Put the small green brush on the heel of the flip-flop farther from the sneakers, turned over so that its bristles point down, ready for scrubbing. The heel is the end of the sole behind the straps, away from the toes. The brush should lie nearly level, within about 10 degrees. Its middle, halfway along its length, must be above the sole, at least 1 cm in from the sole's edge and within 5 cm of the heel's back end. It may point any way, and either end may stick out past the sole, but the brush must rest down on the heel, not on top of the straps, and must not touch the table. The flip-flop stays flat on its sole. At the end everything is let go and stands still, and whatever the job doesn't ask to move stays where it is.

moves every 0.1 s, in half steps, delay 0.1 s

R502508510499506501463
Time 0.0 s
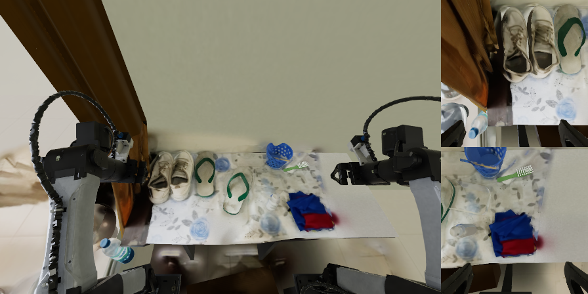C548 R606626332500589547600499501093 L429626334500588548600501499093

R502518518496514504463
R506538541495526509479
R509556559492534512500
R509554559493532510500
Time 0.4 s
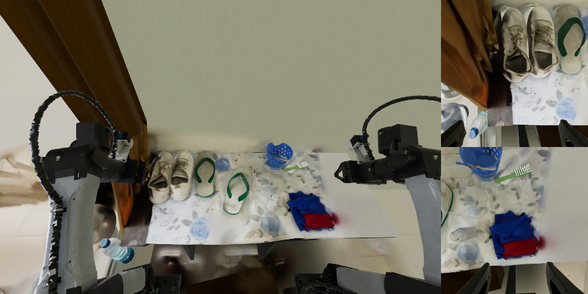C548 R606629335501590545600502495057 L429626334500588548600501499093

R510552563496534510500
R510550566496536510500
R510550566498536509500
R511558572496538510500
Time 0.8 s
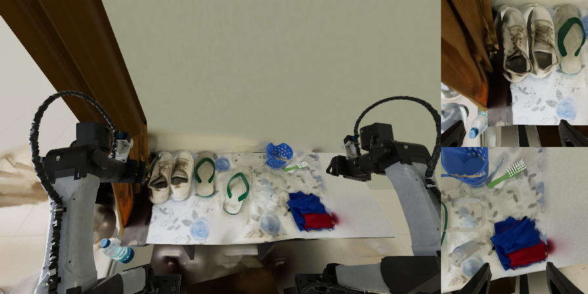C548 R608638344502592540597507479057 L429626334500588548600501499093

R511560572496538510500
R512556567496536510500
R510556569496536510500
R511554572496538510500
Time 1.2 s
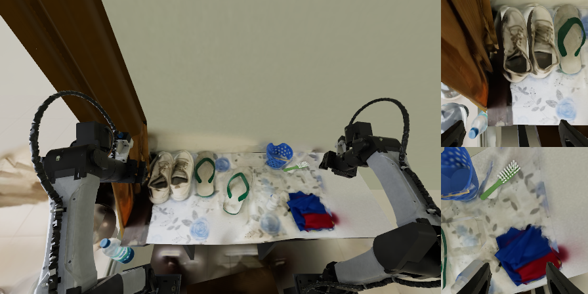C548 R609649354504594534592510462057 L429626334500588548600501499093

R511546572500536508500
R511542575500538508500
R511544575500538508500
R509542573499536507500
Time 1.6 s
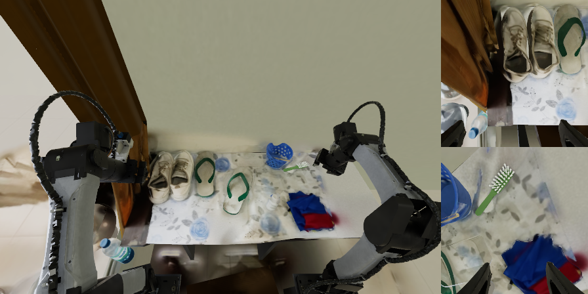C548 R611659363504595530583513446057 L429626334500588548600501499093

R509548570498536509500
R508552569496538510500
R509548565495536509500
R509552568495536509500
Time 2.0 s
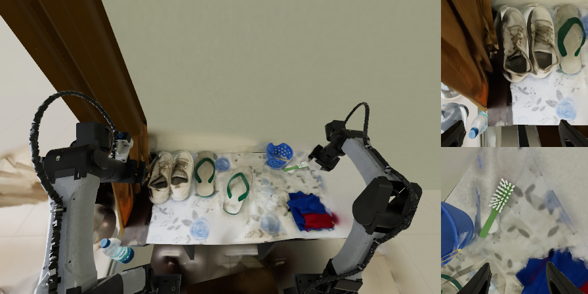C548 R613669376504596526570516430057 L429626334500588548600501499093

R509554565493536510500
R507556558492536509500
R505562551488538511500
R504560544486536512500
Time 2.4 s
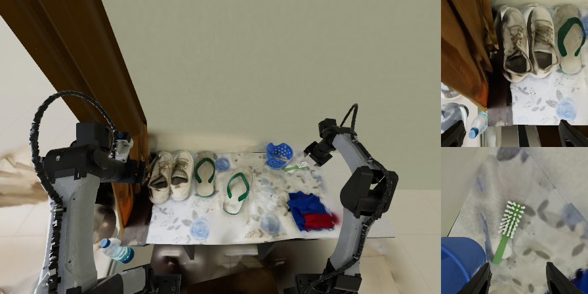C548 R614677388504597525556518419057 L429626334500588548600501499093

R503556535488534511500
R499544516488526508500
R497540503486524509500
R497536497488522508500
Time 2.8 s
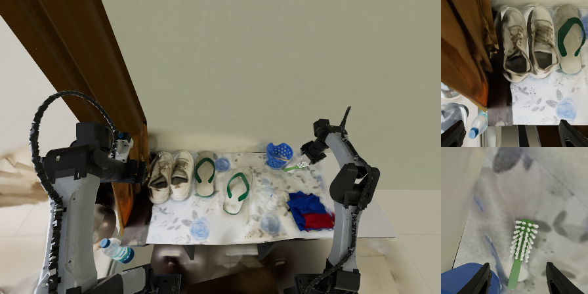C548 R615684394503598522545518412057 L429626334500588548600501499093

R496538499489520509500
R497540494488518508500
R497536494488516508500
R498532496490514508500
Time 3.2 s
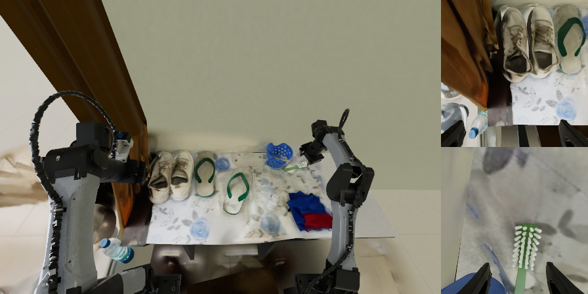C548 R615688396502598520536517408057 L429626334500588548600501499093

R498530490490512505500
R498530487490510505500
R497532489490510505500
R499532489490506505500
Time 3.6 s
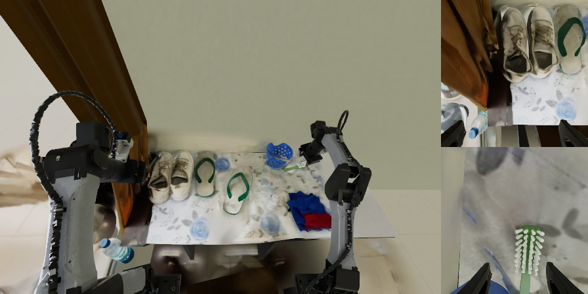C548 R615689396501598519530517406057 L429626334500588548600501499093

R497530489492504503500
R498526490492502503500
R498522490493502502500
R499520489493502502500
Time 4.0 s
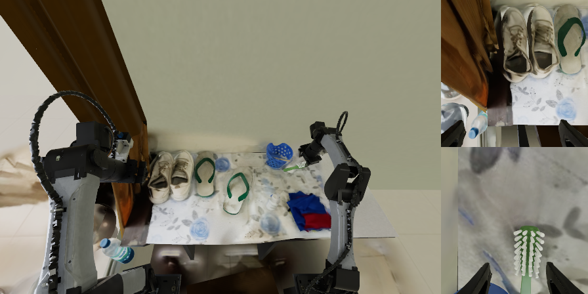C548 R615691396501598518528517406057 L429626334500588548600501499093

R498520490492500500500
R499520489492500500500
R499520489492500500500
R499518489492500500500
R499518489492500500500
R499518489492500500500
R499518489492500500500
R499518489492500500500
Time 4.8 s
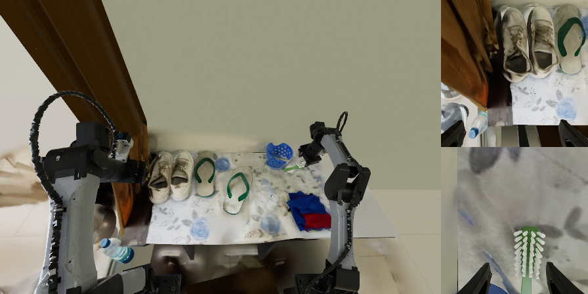C548 R615691396501598518528517406057 L429626334500588548600501499093

R501516490493500502500
R501508493
R501500496
R499496499
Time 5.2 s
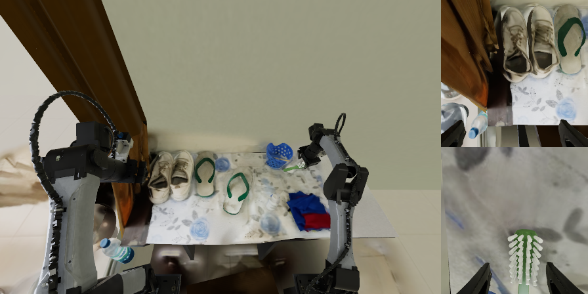C548 R614694395500599515528514405057 L429626334500588548600501499093

R500496500
R499496499
R500496500
R499496499
R499496499
R497496500
R500496500
R500496500
R501500499
R501504499
R503510497
R503516494
R504516496
R506506500
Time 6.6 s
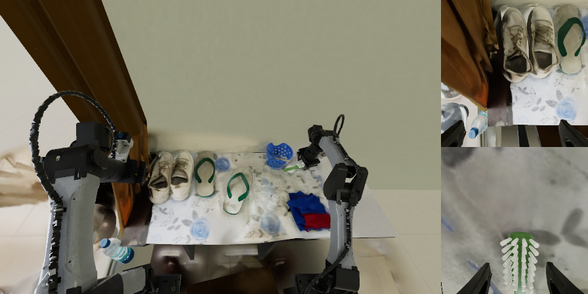C548 R614697394500599512528512405057 L429626334500588548600501499093

R506500503
R506504503
R507504504
R507504504
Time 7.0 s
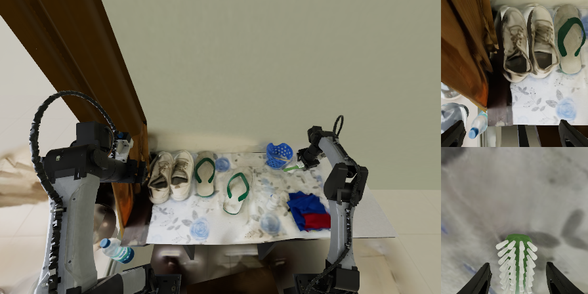C548 R614697394500599513528512405057 L429626334500588548600501499093

R506504503
R506504503
R506504503
R506504503
R506504503
R506504503
R504504504504500498460
R506504503504500498460
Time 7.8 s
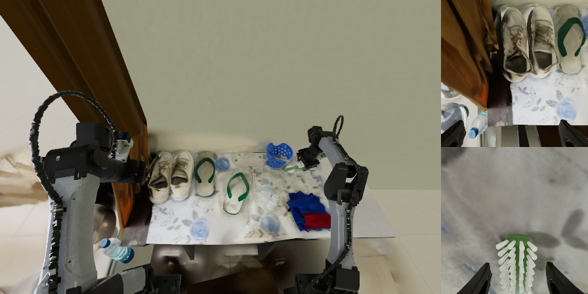C548 R614698394500599513528512405039 L429626334500588548600501499093

R506502505504500498461
R504500504503500500471
R504500504503500500471
R504500504503500500471
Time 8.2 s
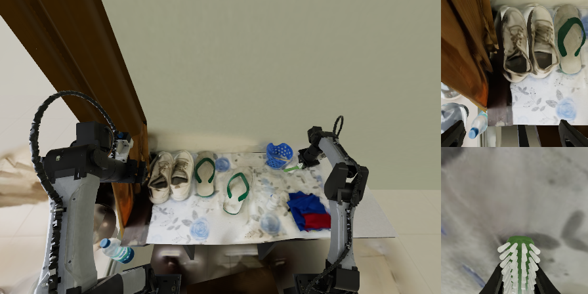C548 R614698394500599513528513405030 L429626334500588548600501499093

R504500504
R504500504
R504500504
R504500504
R504500504
R504500504
R504500504
R504500504
R504500504
R504500504
R504500504
R504500504
R508490500 L506502500498500493474
R511478497 L510502498495500487474
R520454483 L525504496493502475485
R527428468 L539506492490502467500
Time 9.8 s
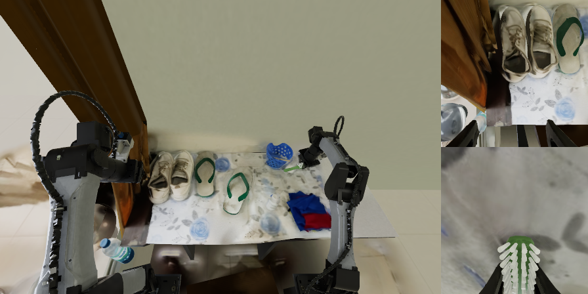C548 R615698394499599514528514405030 L430627334503589546600497498067

R521428468 L533500490493500469500
R515406462507496501490 L543498485491500468500
R505390456512494505490 L552498485491500465500
R496396456510492507490 L552500485491500468500
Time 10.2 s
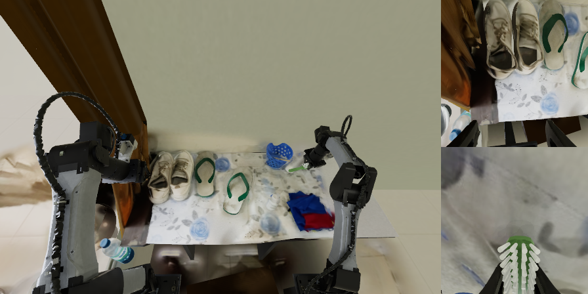C548 R619693390499599513527513405030 L434628334514589542599485498067

R487390461518490513490 L556502486491500468500
R474394457519486520490 L560506484490500467500
R464408451518484522490 L561508483488502465500
R451410450520482523490 L561510480487500467500
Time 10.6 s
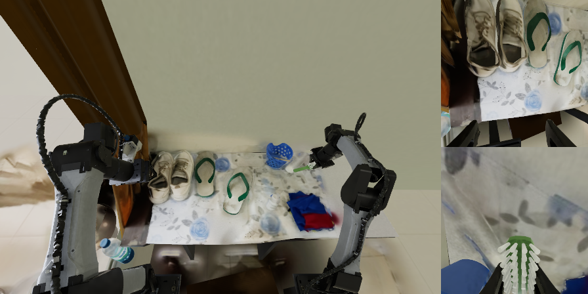C548 R618681381490598518529520407030 L442629333527588539596471499067

R441414452522482523490 L561506480488500465500
R431416448524482524490 L564506480488500465500
R447430466521486519490 L547498483493500472500
R442434469522486520490 L546494485494500473500
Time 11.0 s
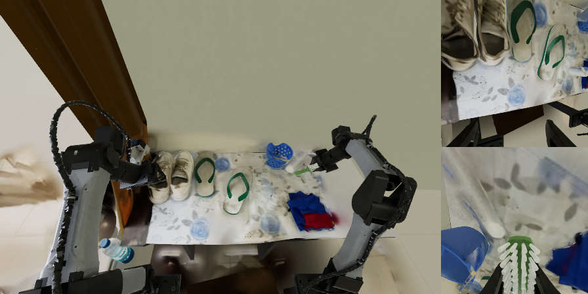C548 R612674373480595523532528410030 L449632331538586534591459501067

R435440468522486520490 L547492486497500473500
R421444453522484523490 L556496483494502471500
R436442466521488519490 L546494485496500475500
R429434474525486520490 L547494486496500472500
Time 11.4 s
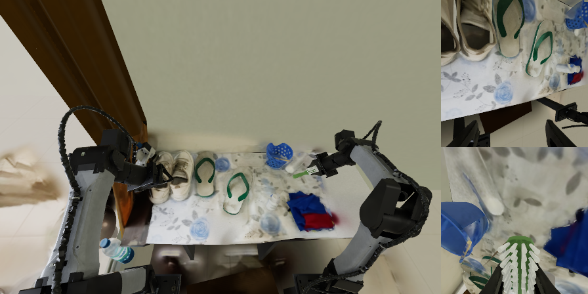C548 R604669365469591528532538413030 L455633330548582530586449503067

R418436477525484523490 L552494485496500469500
R411440468523482526490 L557496484494502468500
R403436467524482527490 L560494484494502465500
R404430469527484530490 L563492487495500463500
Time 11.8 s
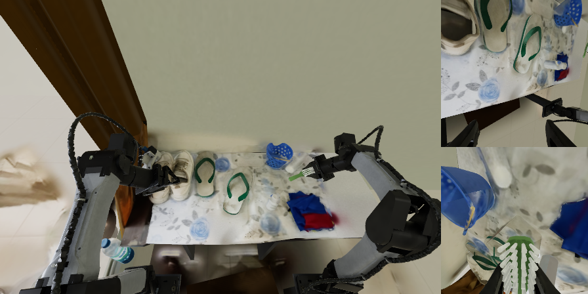C548 R594664361459585534534548419030 L462635329558577527579439505067

R408434473525484528490 L559492486494500465500
R408432473526484531490 L562488486495500463500
R405432474526484531490 L562488488495500463500
R409436472524486530490 L559488489494500465500
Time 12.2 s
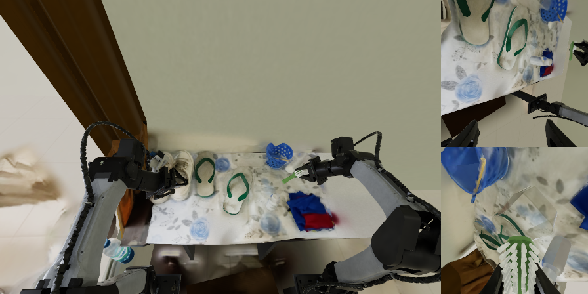C548 R583660357448577538533558426030 L469637327567570524571430507067

R408432471526484531490 L559488489494500465500
R407428472527484533490 L559486491494500462500
R411430473526484531490 L556488489495500463500
R408432471524484533490 L558486490494500462500
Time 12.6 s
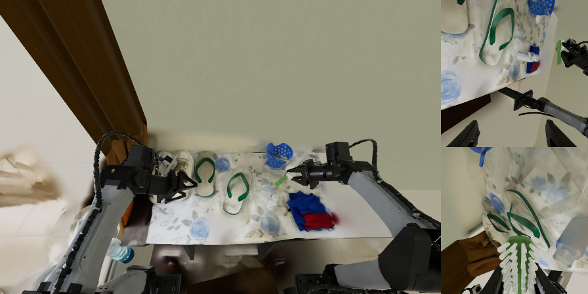C548 R569654351435565540529570434030 L479639325577560520559420512067

R408432471526484534490 L559484491495500461500
R414436470524486533490 L555480493495502463500
R412440472527484533490 L556480494495502463500
R409440472529484534490 L559478494497502462500
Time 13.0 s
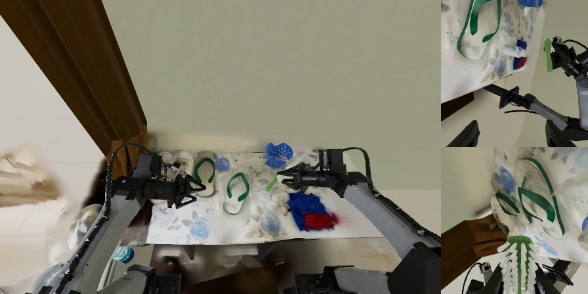C548 R557651346425553540523578441030 L487641324585549518547413516067

R417444473527484533490 L555480493497502465500
R415444472529484534490 L555478493497500462500
R414442473531484534490 L555474499498500460500
R420444476530486533490 L551474497498500463500
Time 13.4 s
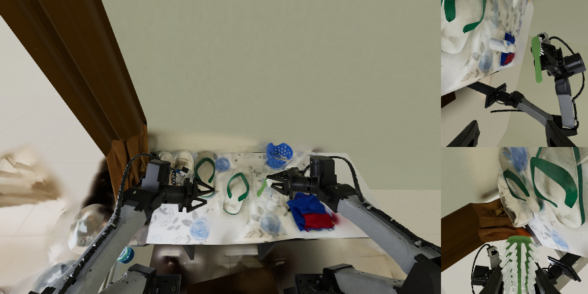C548 R544651341417540538517584448030 L495643321591537516534408522067

R420442476531486534490 L552468499500502462500
R427438480533488532490 L548464500501502463500
R432440479533490532490 L545466498502502464500
R448444488528492526490 L533464500504502471500
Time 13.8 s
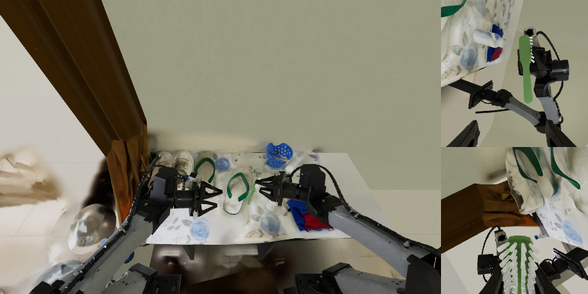C548 R532650336410526534510590457030 L503644320596525514520406526067

R457450494525494526490 L527466503503500473500
R463454496524494524490 L523472505503500476500
R466462490522492523490 L520480502502500477500
R470462492521492522490 L517482502502500480500
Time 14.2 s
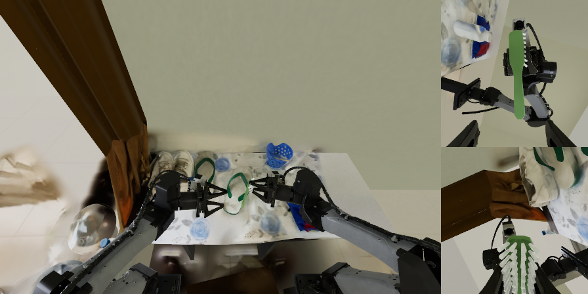C548 R528648335407517533504593463030 L506643320598515513511404527067

R473460491521494519490 L513480504503498481500
R477458490519494517490 L511480502503498484500
R478460488519494517490 L511482502502498483500
R478466488518492516490 L511484502502498483500
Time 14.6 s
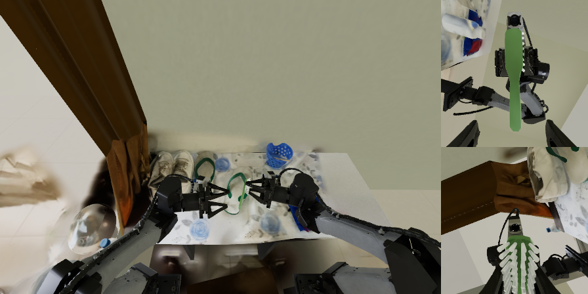C548 R524647334405508531498595468030 L509643320599508513504404529067

R478470488516492515490 L510486501502500483500
R482470490513494512490 L506484503504498487500
R490470491512496511490 L501480501505498488500
R491470492510496509490 L499482501507498493500
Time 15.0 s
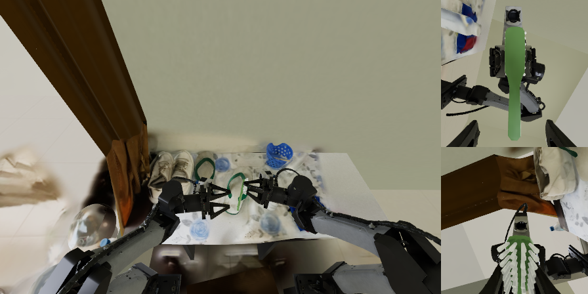C548 R522646333404504529495596471030 L510642320599503513499405531067

R492476490509496508490 L499488501505500494500
R493480493506496505490 L500492500
R494480492507496504490 L500494500
R494480492507496504490 L500496500
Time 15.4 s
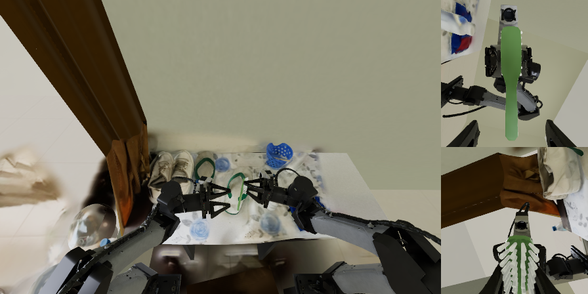C548 R522645334404502529494596472030 L510641320599501513497405530067

R493480493507498504490
R493480493507498504490
R493480493507498504490
R494480492507496504490
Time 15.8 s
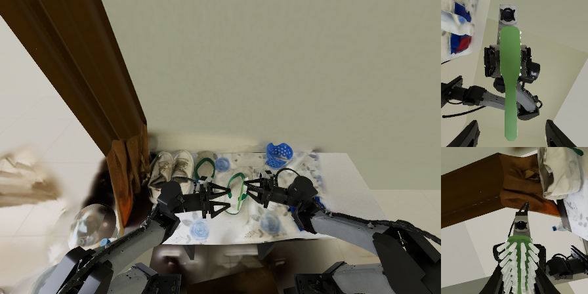C548 R522645334404502529494596472030 L510641320599500513497404529067

R494480492507496504490
R494480492507496504490
R493480493507498504490
R493480493507498504490
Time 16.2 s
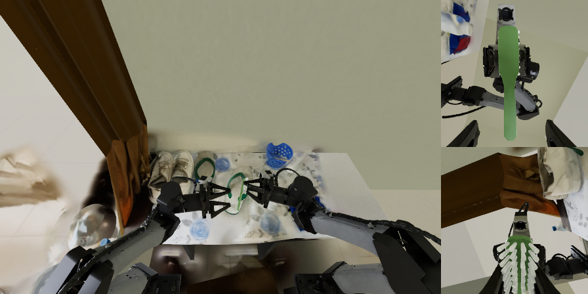C548 R522645333404502529493596472030 L510641320599500513496404528067

R493480493507498504490
R495482493506498503490
R497482494506498503490
R496482496506498503490
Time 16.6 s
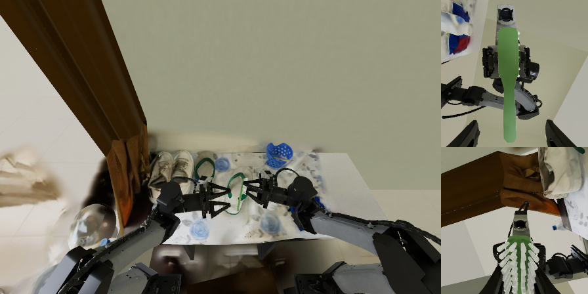C548 R522645333404502528494596472030 L510641320599500513496404528067

R497482497506498503490
R497482497506498503490
R497482497506498503490
R497482497506498503490
R497482497506498503490
R497482497506500503490
R499484499506500503490 L510500504
R499484499506500503490 L520502510
R500484500504500504490 L532500510
R500484500 L535490512
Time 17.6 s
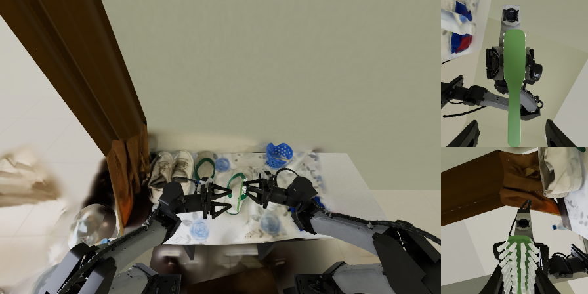C548 R521645333404502528494596472030 L512643320599501512498405531067

R500486500 L532474513508496497500
R500488500 L526468516510494495500
R500490500 L523472516508494497500
R500490500 L518476513508496497500
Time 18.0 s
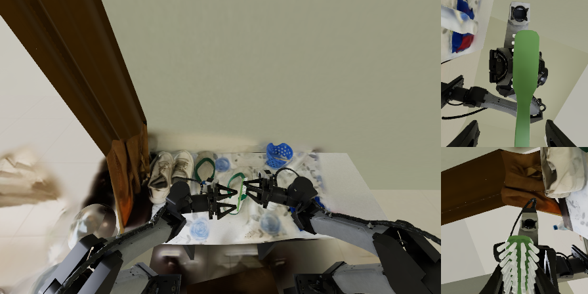C548 R521644333404501528493596473030 L516644320599502511498405532067

R500490500 L516478512508496497500
R500490500 L519478509508496497500
R500490500 L522476506508498497500
R500490500 L517474508508498497500
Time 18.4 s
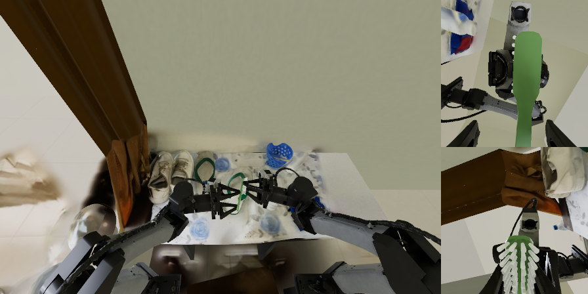C548 R521644333404501528493596474030 L519644320599503512499405532067

R500490500 L509474511508496497500
R500490500 L506478511507496495500
R500492500 L505480510506498497500
R500492500 L506480508506498497500
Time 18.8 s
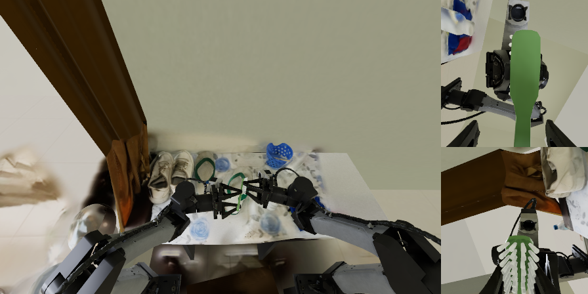C548 R521644333404500528493596473030 L520643320599502513498405531067

R500492500 L505480507506498497500
R500494500 L505480507506498497500
R500494500 L505480507506500497500
R500496500 L505480507506500497500
R500496500 L505480507506500497500
L505478507507500495500
L505478507508500497500
L504480504506500497500
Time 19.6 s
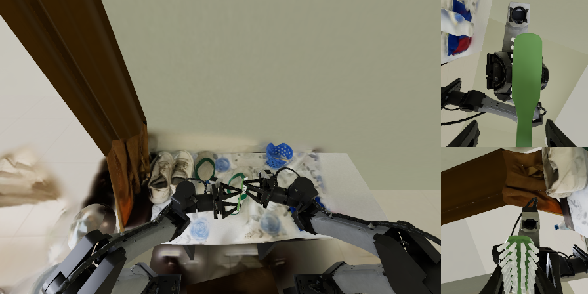C548 R521644333404500528492596474030 L520643321599502513498405531067

L503484503
L503486503
L503486503
L503486503
L503486503
L503486503
L503488503
L501492501
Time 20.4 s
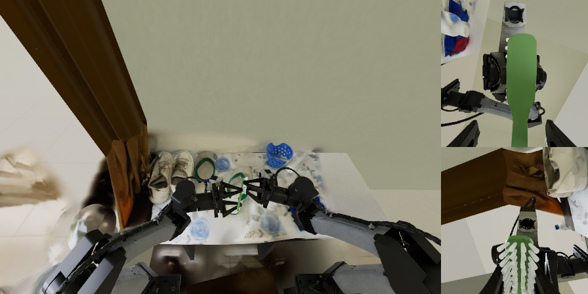C548 R521643333404500528492596474030 L520642321599501513497405530067

L500496500
hold
hold
L500498500503500500460
L500498500503500500460
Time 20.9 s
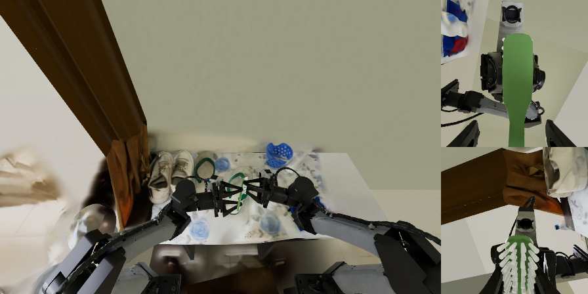C548 R521643333404500528492596474030 L520641321599501513497405530058

L500498500503500500460
L500498500503500500472
L500500500501500501482
L500504500499500501486
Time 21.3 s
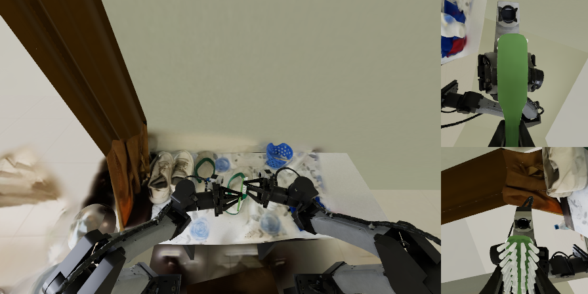C548 R521643332404500528492596474030 L520640321599500513496404528014

L500504500499500501486
L499504499499500501486
R500498500500500500540
R500498500500500500540
R506498500500500500540
R510502498500500500516
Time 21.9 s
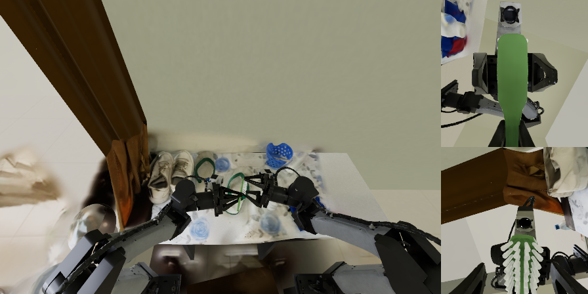C548 R521643332404499528492596475069 L520641321599500513496404529014

R530504497500500497511 L500502500499498504490
R549506493 L500502500499496507490
R571512499498500485500 L500500500497492521490
R578528503497498473500 L500494503496488531490
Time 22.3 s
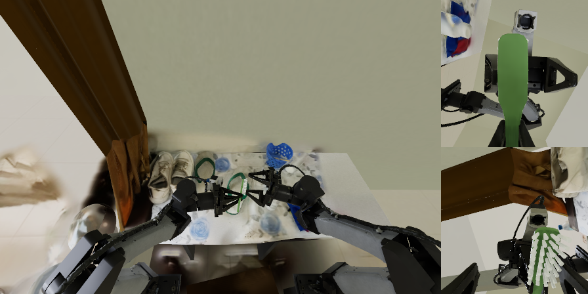C548 R526639333404497528490597478081 L521642321599503513499405530014

R577534513498498460500 L498504509491482543490
R570540518496494451500 L495518512487480550490
R567548518495492446500 L492536515483478557490
R570560512492492444500 L489546515480476560490
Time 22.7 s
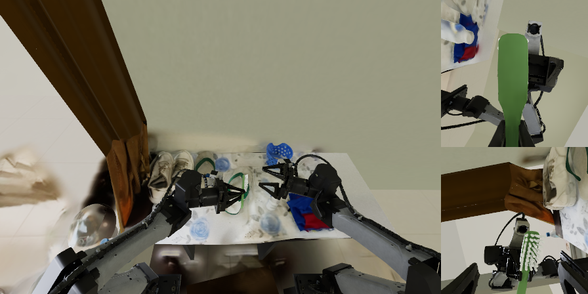C548 R540634339406511533507599488081 L522637323595522521514406531014

R573570506487492443500 L488552513482476562490
R572576503484492443500 L485560513482476562490
R574578505484492443500 L484580515480476563490
R577576502484492443500 L481594515480476563490
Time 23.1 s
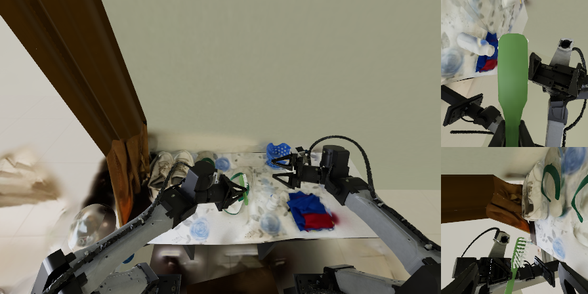C548 R551635346413533536533594493081 L523639325584546527534414539014

R572570498486494444500 L480596517482476562490
R566562495486494447500 L480592517486476560490
R550558486485494460500 L480586517487476559490
R537554483484494470500 L478582515489476557490
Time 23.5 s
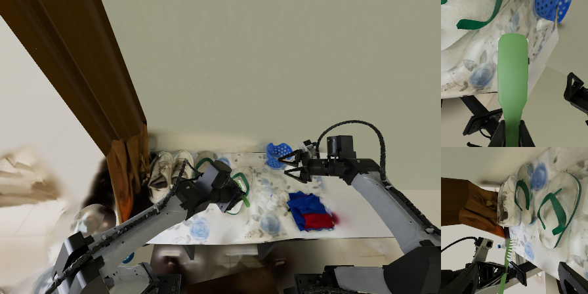C548 R560637349422550537553585495081 L523650326568567529550428548014

R523552480482496481500 L475578518489474557490
R515544481481496488500 L474578517487472559490
R509538484481498494500 L474578517487472559490
R506534487481498497500 L471578514487472559490
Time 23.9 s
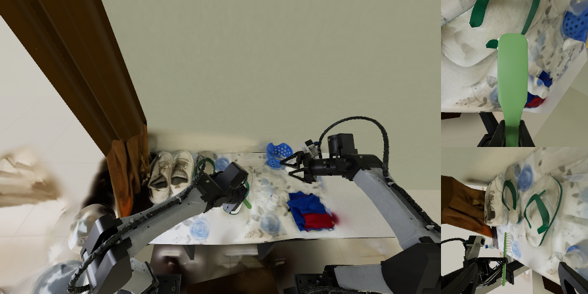C548 R563640348427558535561579496081 L524661329543585531564447556014

R505532488483500498500 L468578511487472559490
R505530488484500499500 L465576509486472560490
R505530488484500499500 L462576506487472562490
R505528488483500501500 L460574502487472562490
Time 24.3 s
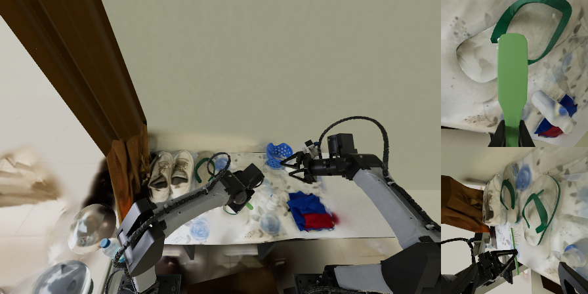C548 R563640348427559535561579496081 L524670332522593529568464563014

R505528488483500501500 L456556495491478549490
R505528488484500499500 L454548491491478546490
R505528488484500499500 L453542490492480544490
R505528488483500501500 L462540495492480544490
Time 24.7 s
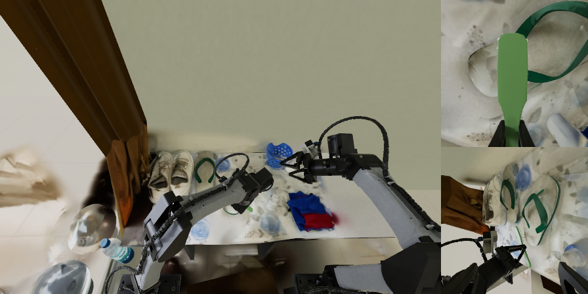C548 R563640348427559535561579496081 L524678333502596527568479570014

R505528488483500501500 L463538491492484539490
R505528488483500501500 L458536486492486536490
R505528488483498501500 L455528487495488533490
R505528488483500501500 L461524489496488531490
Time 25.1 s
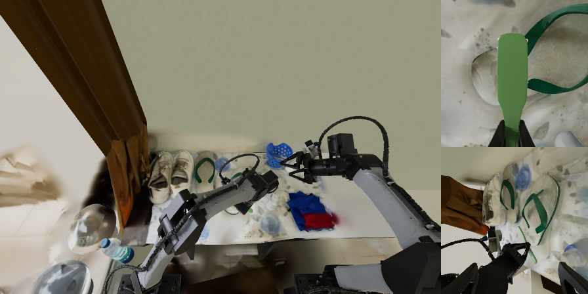C548 R563640348427559535562579496081 L524682333490596524566489574014

R505528488483500501500 L464528489495490533490
R502528489483500501500 L464526489494490530490
R502528489483500501500 L463526488494492527490
R504528490483500501500 L461522486495494523490
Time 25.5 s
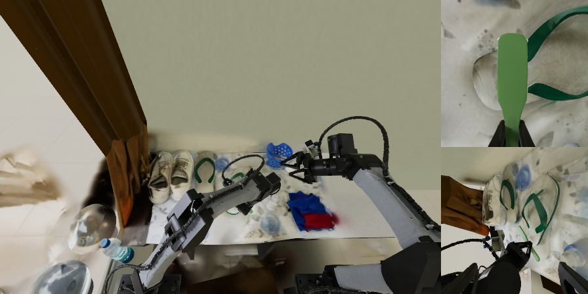C548 R563640348427559535562579496081 L523685333482596523564494576014

R502528489483500501500 L464516489497494519490
R502528489483500501500 L467514489497496519490
R502528489483500501500 L467514489497496519490
R502528489483500501500 L467514489497496519490
R505528488483500501500 L467514489497496519490
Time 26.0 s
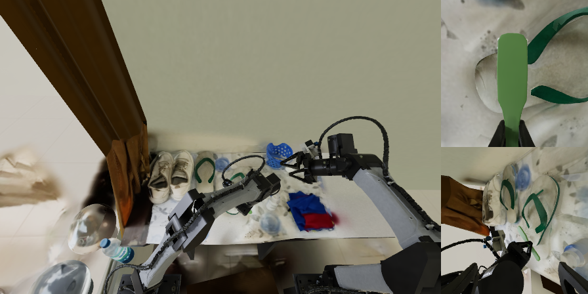C548 R563640348427559535562579495081 L523686333482596522564495576014

R504526490486500501500 L467514489497496519490
R502520491489498501500 L470514489495496517490
R502514491492498500500 L477514490496498513490
R502514491492498500500 L484508494498498509490
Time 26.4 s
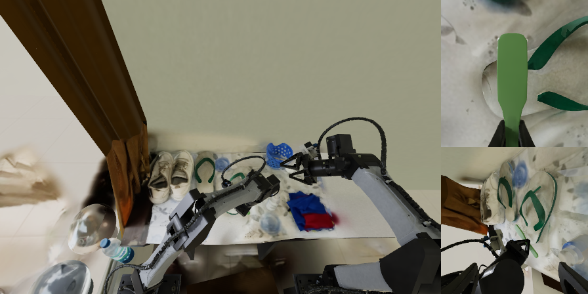C548 R563642348427560533562578492081 L521687333477595522563498577014

R501510493494498500500 L488504495
R501508496 L491502495
R501508496 L491504495
R501508496 L491504495
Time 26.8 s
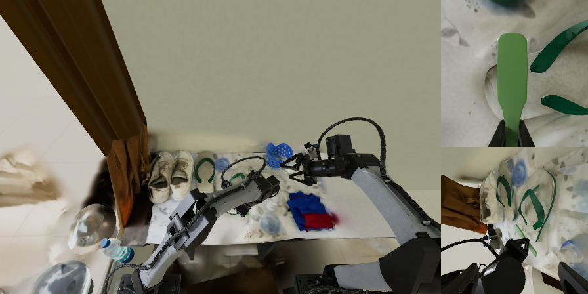C548 R563643347427561532562578492081 L520687332475594522563499578014

R501508496 L491504495
R501508496 L491504495
R501508496 L491504495
R501508496 L491504495
R501504496 L493504496
L494502495
L497500497
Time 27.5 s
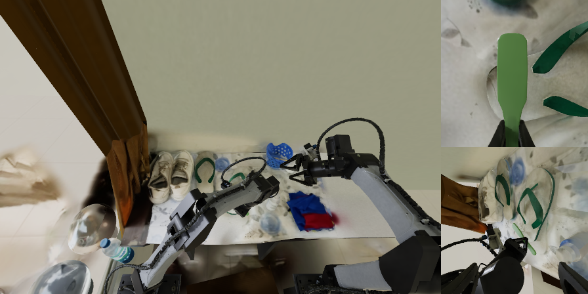C548 R564644347427561531562578491081 L520687332474594521563500578014

L497500497
L496500499
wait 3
L499504499
L500510497
L501514499
L503520497
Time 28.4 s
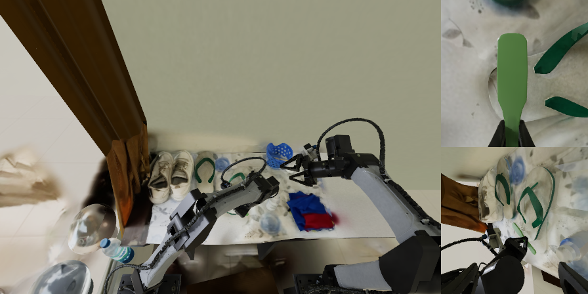C548 R564644347427561531562578491081 L519688332474594521563501578014

L506522500
L507520501
L510518504
L510516504
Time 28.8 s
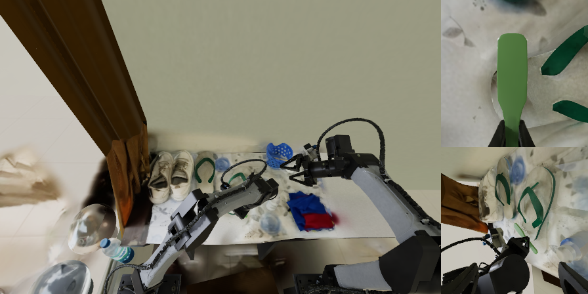C548 R564643347427561531562578491081 L518690331472594520563502578014

L509514505
L509510505
L509508505
L509506505
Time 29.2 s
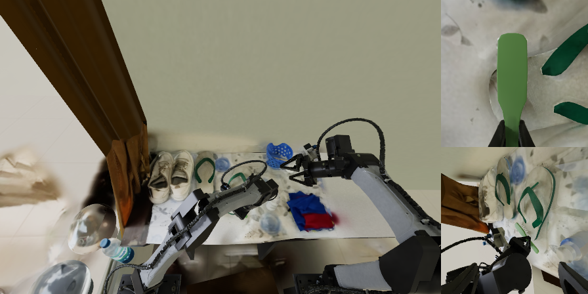C548 R564643347427561531562578491081 L519691331472594520563502578014

L507506504
L507506504
L507506504
L507504504
L507504504
L507504504
L507504504
L506504503
L506504503
L506504503
L506504503
L506504503
L504504501
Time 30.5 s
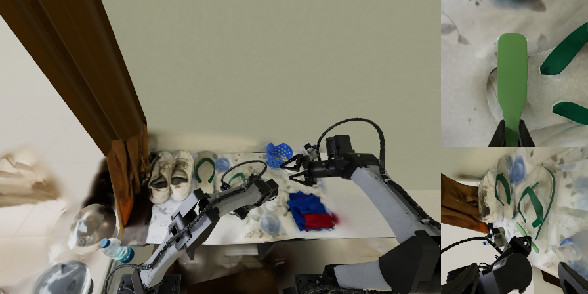C548 R564643347427561531562578491081 L519691331473594520563501578014

L504502501
L504502501
L504502501
L504502501
L504502501
L504502501
L504502501
L504502501
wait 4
L500498500500500500525
L499498499500500500526
L499496499500500500521
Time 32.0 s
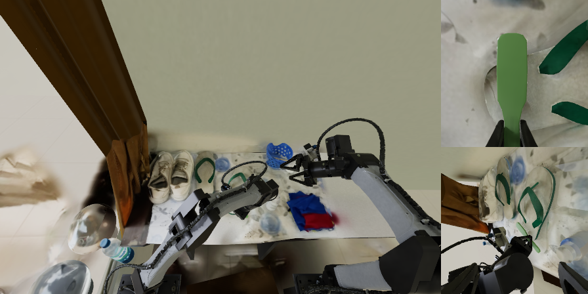C548 R564643347427561531562578491081 L519692331473594521563501578027

L499496499
L500472497
L501448496
L509404490
L513374480
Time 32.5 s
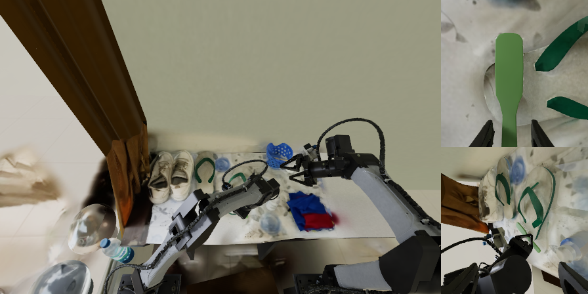C548 R564643347427561531562578491081 L522687332475594522563499578038

L507384474
L491414468493500510500
L473462470489498515500
L468490476490498518500
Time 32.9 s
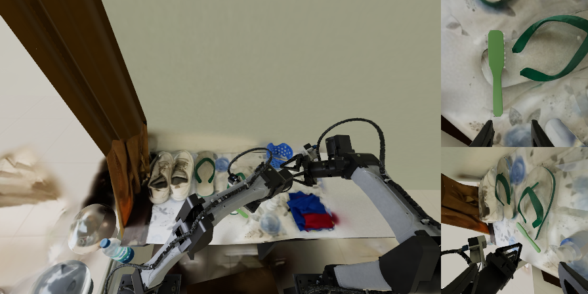C548 R564643347427561531562578491081 L528671331481595526563492577038

L466498480488498516500
L471494484491498513500
L474492487493498510500
L477490487493498510500
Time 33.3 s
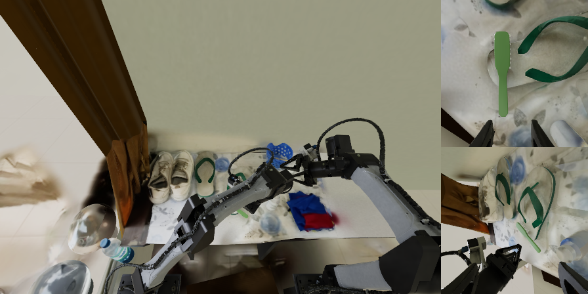C548 R564643347427561531562578491081 L526671330477594524563496577038

L477490487493500510500
L475490488493500510500
L477490487493500510500
L477490487493500510500
L477490487493500510500
L477490487493500510500
L477490487493500510500
L477490487493500510500
L477492487493500510500
L475492488493500510500
L474494487492500512500
L474494487492500512500
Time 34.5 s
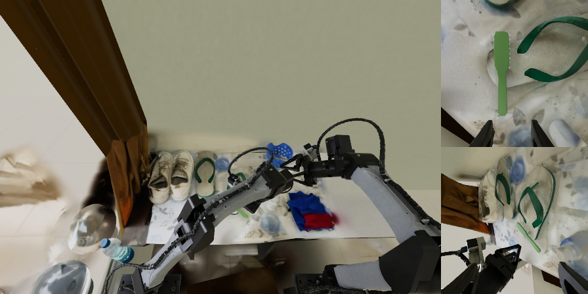C548 R564643347427561531562578491081 L527671330478595524563495577038

L475494486492500512500
L474496484492500512500
L475494486492500512500
L475494486492500512500
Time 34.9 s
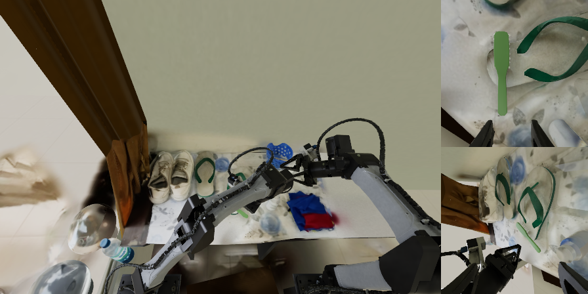C548 R564643347427561531562578491081 L527671330478595524563495577038

L475496486492500512500
L474496484492500512500
L474496484492500512500
L474496484492500512500
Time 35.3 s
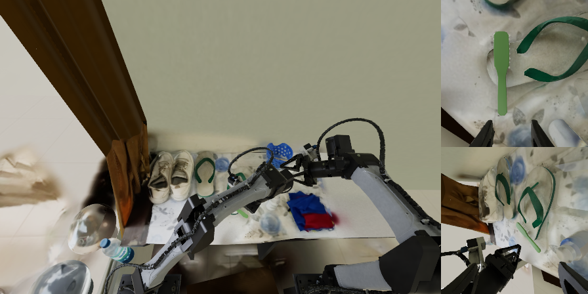C548 R564643347427561531562578491081 L527671330478595524563495577038

L474496484492500512500
L474496484492500512500
L474496484492500512500
L474496484492500512500
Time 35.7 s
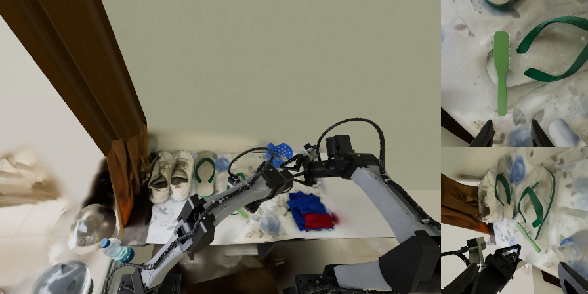C548 R564643347427561531562578491081 L527671330478595524563495577038

L474496484492500512500
L475496483492500512500
L475496483492500512500
L475496483492500512500
L475496486492500512500
done
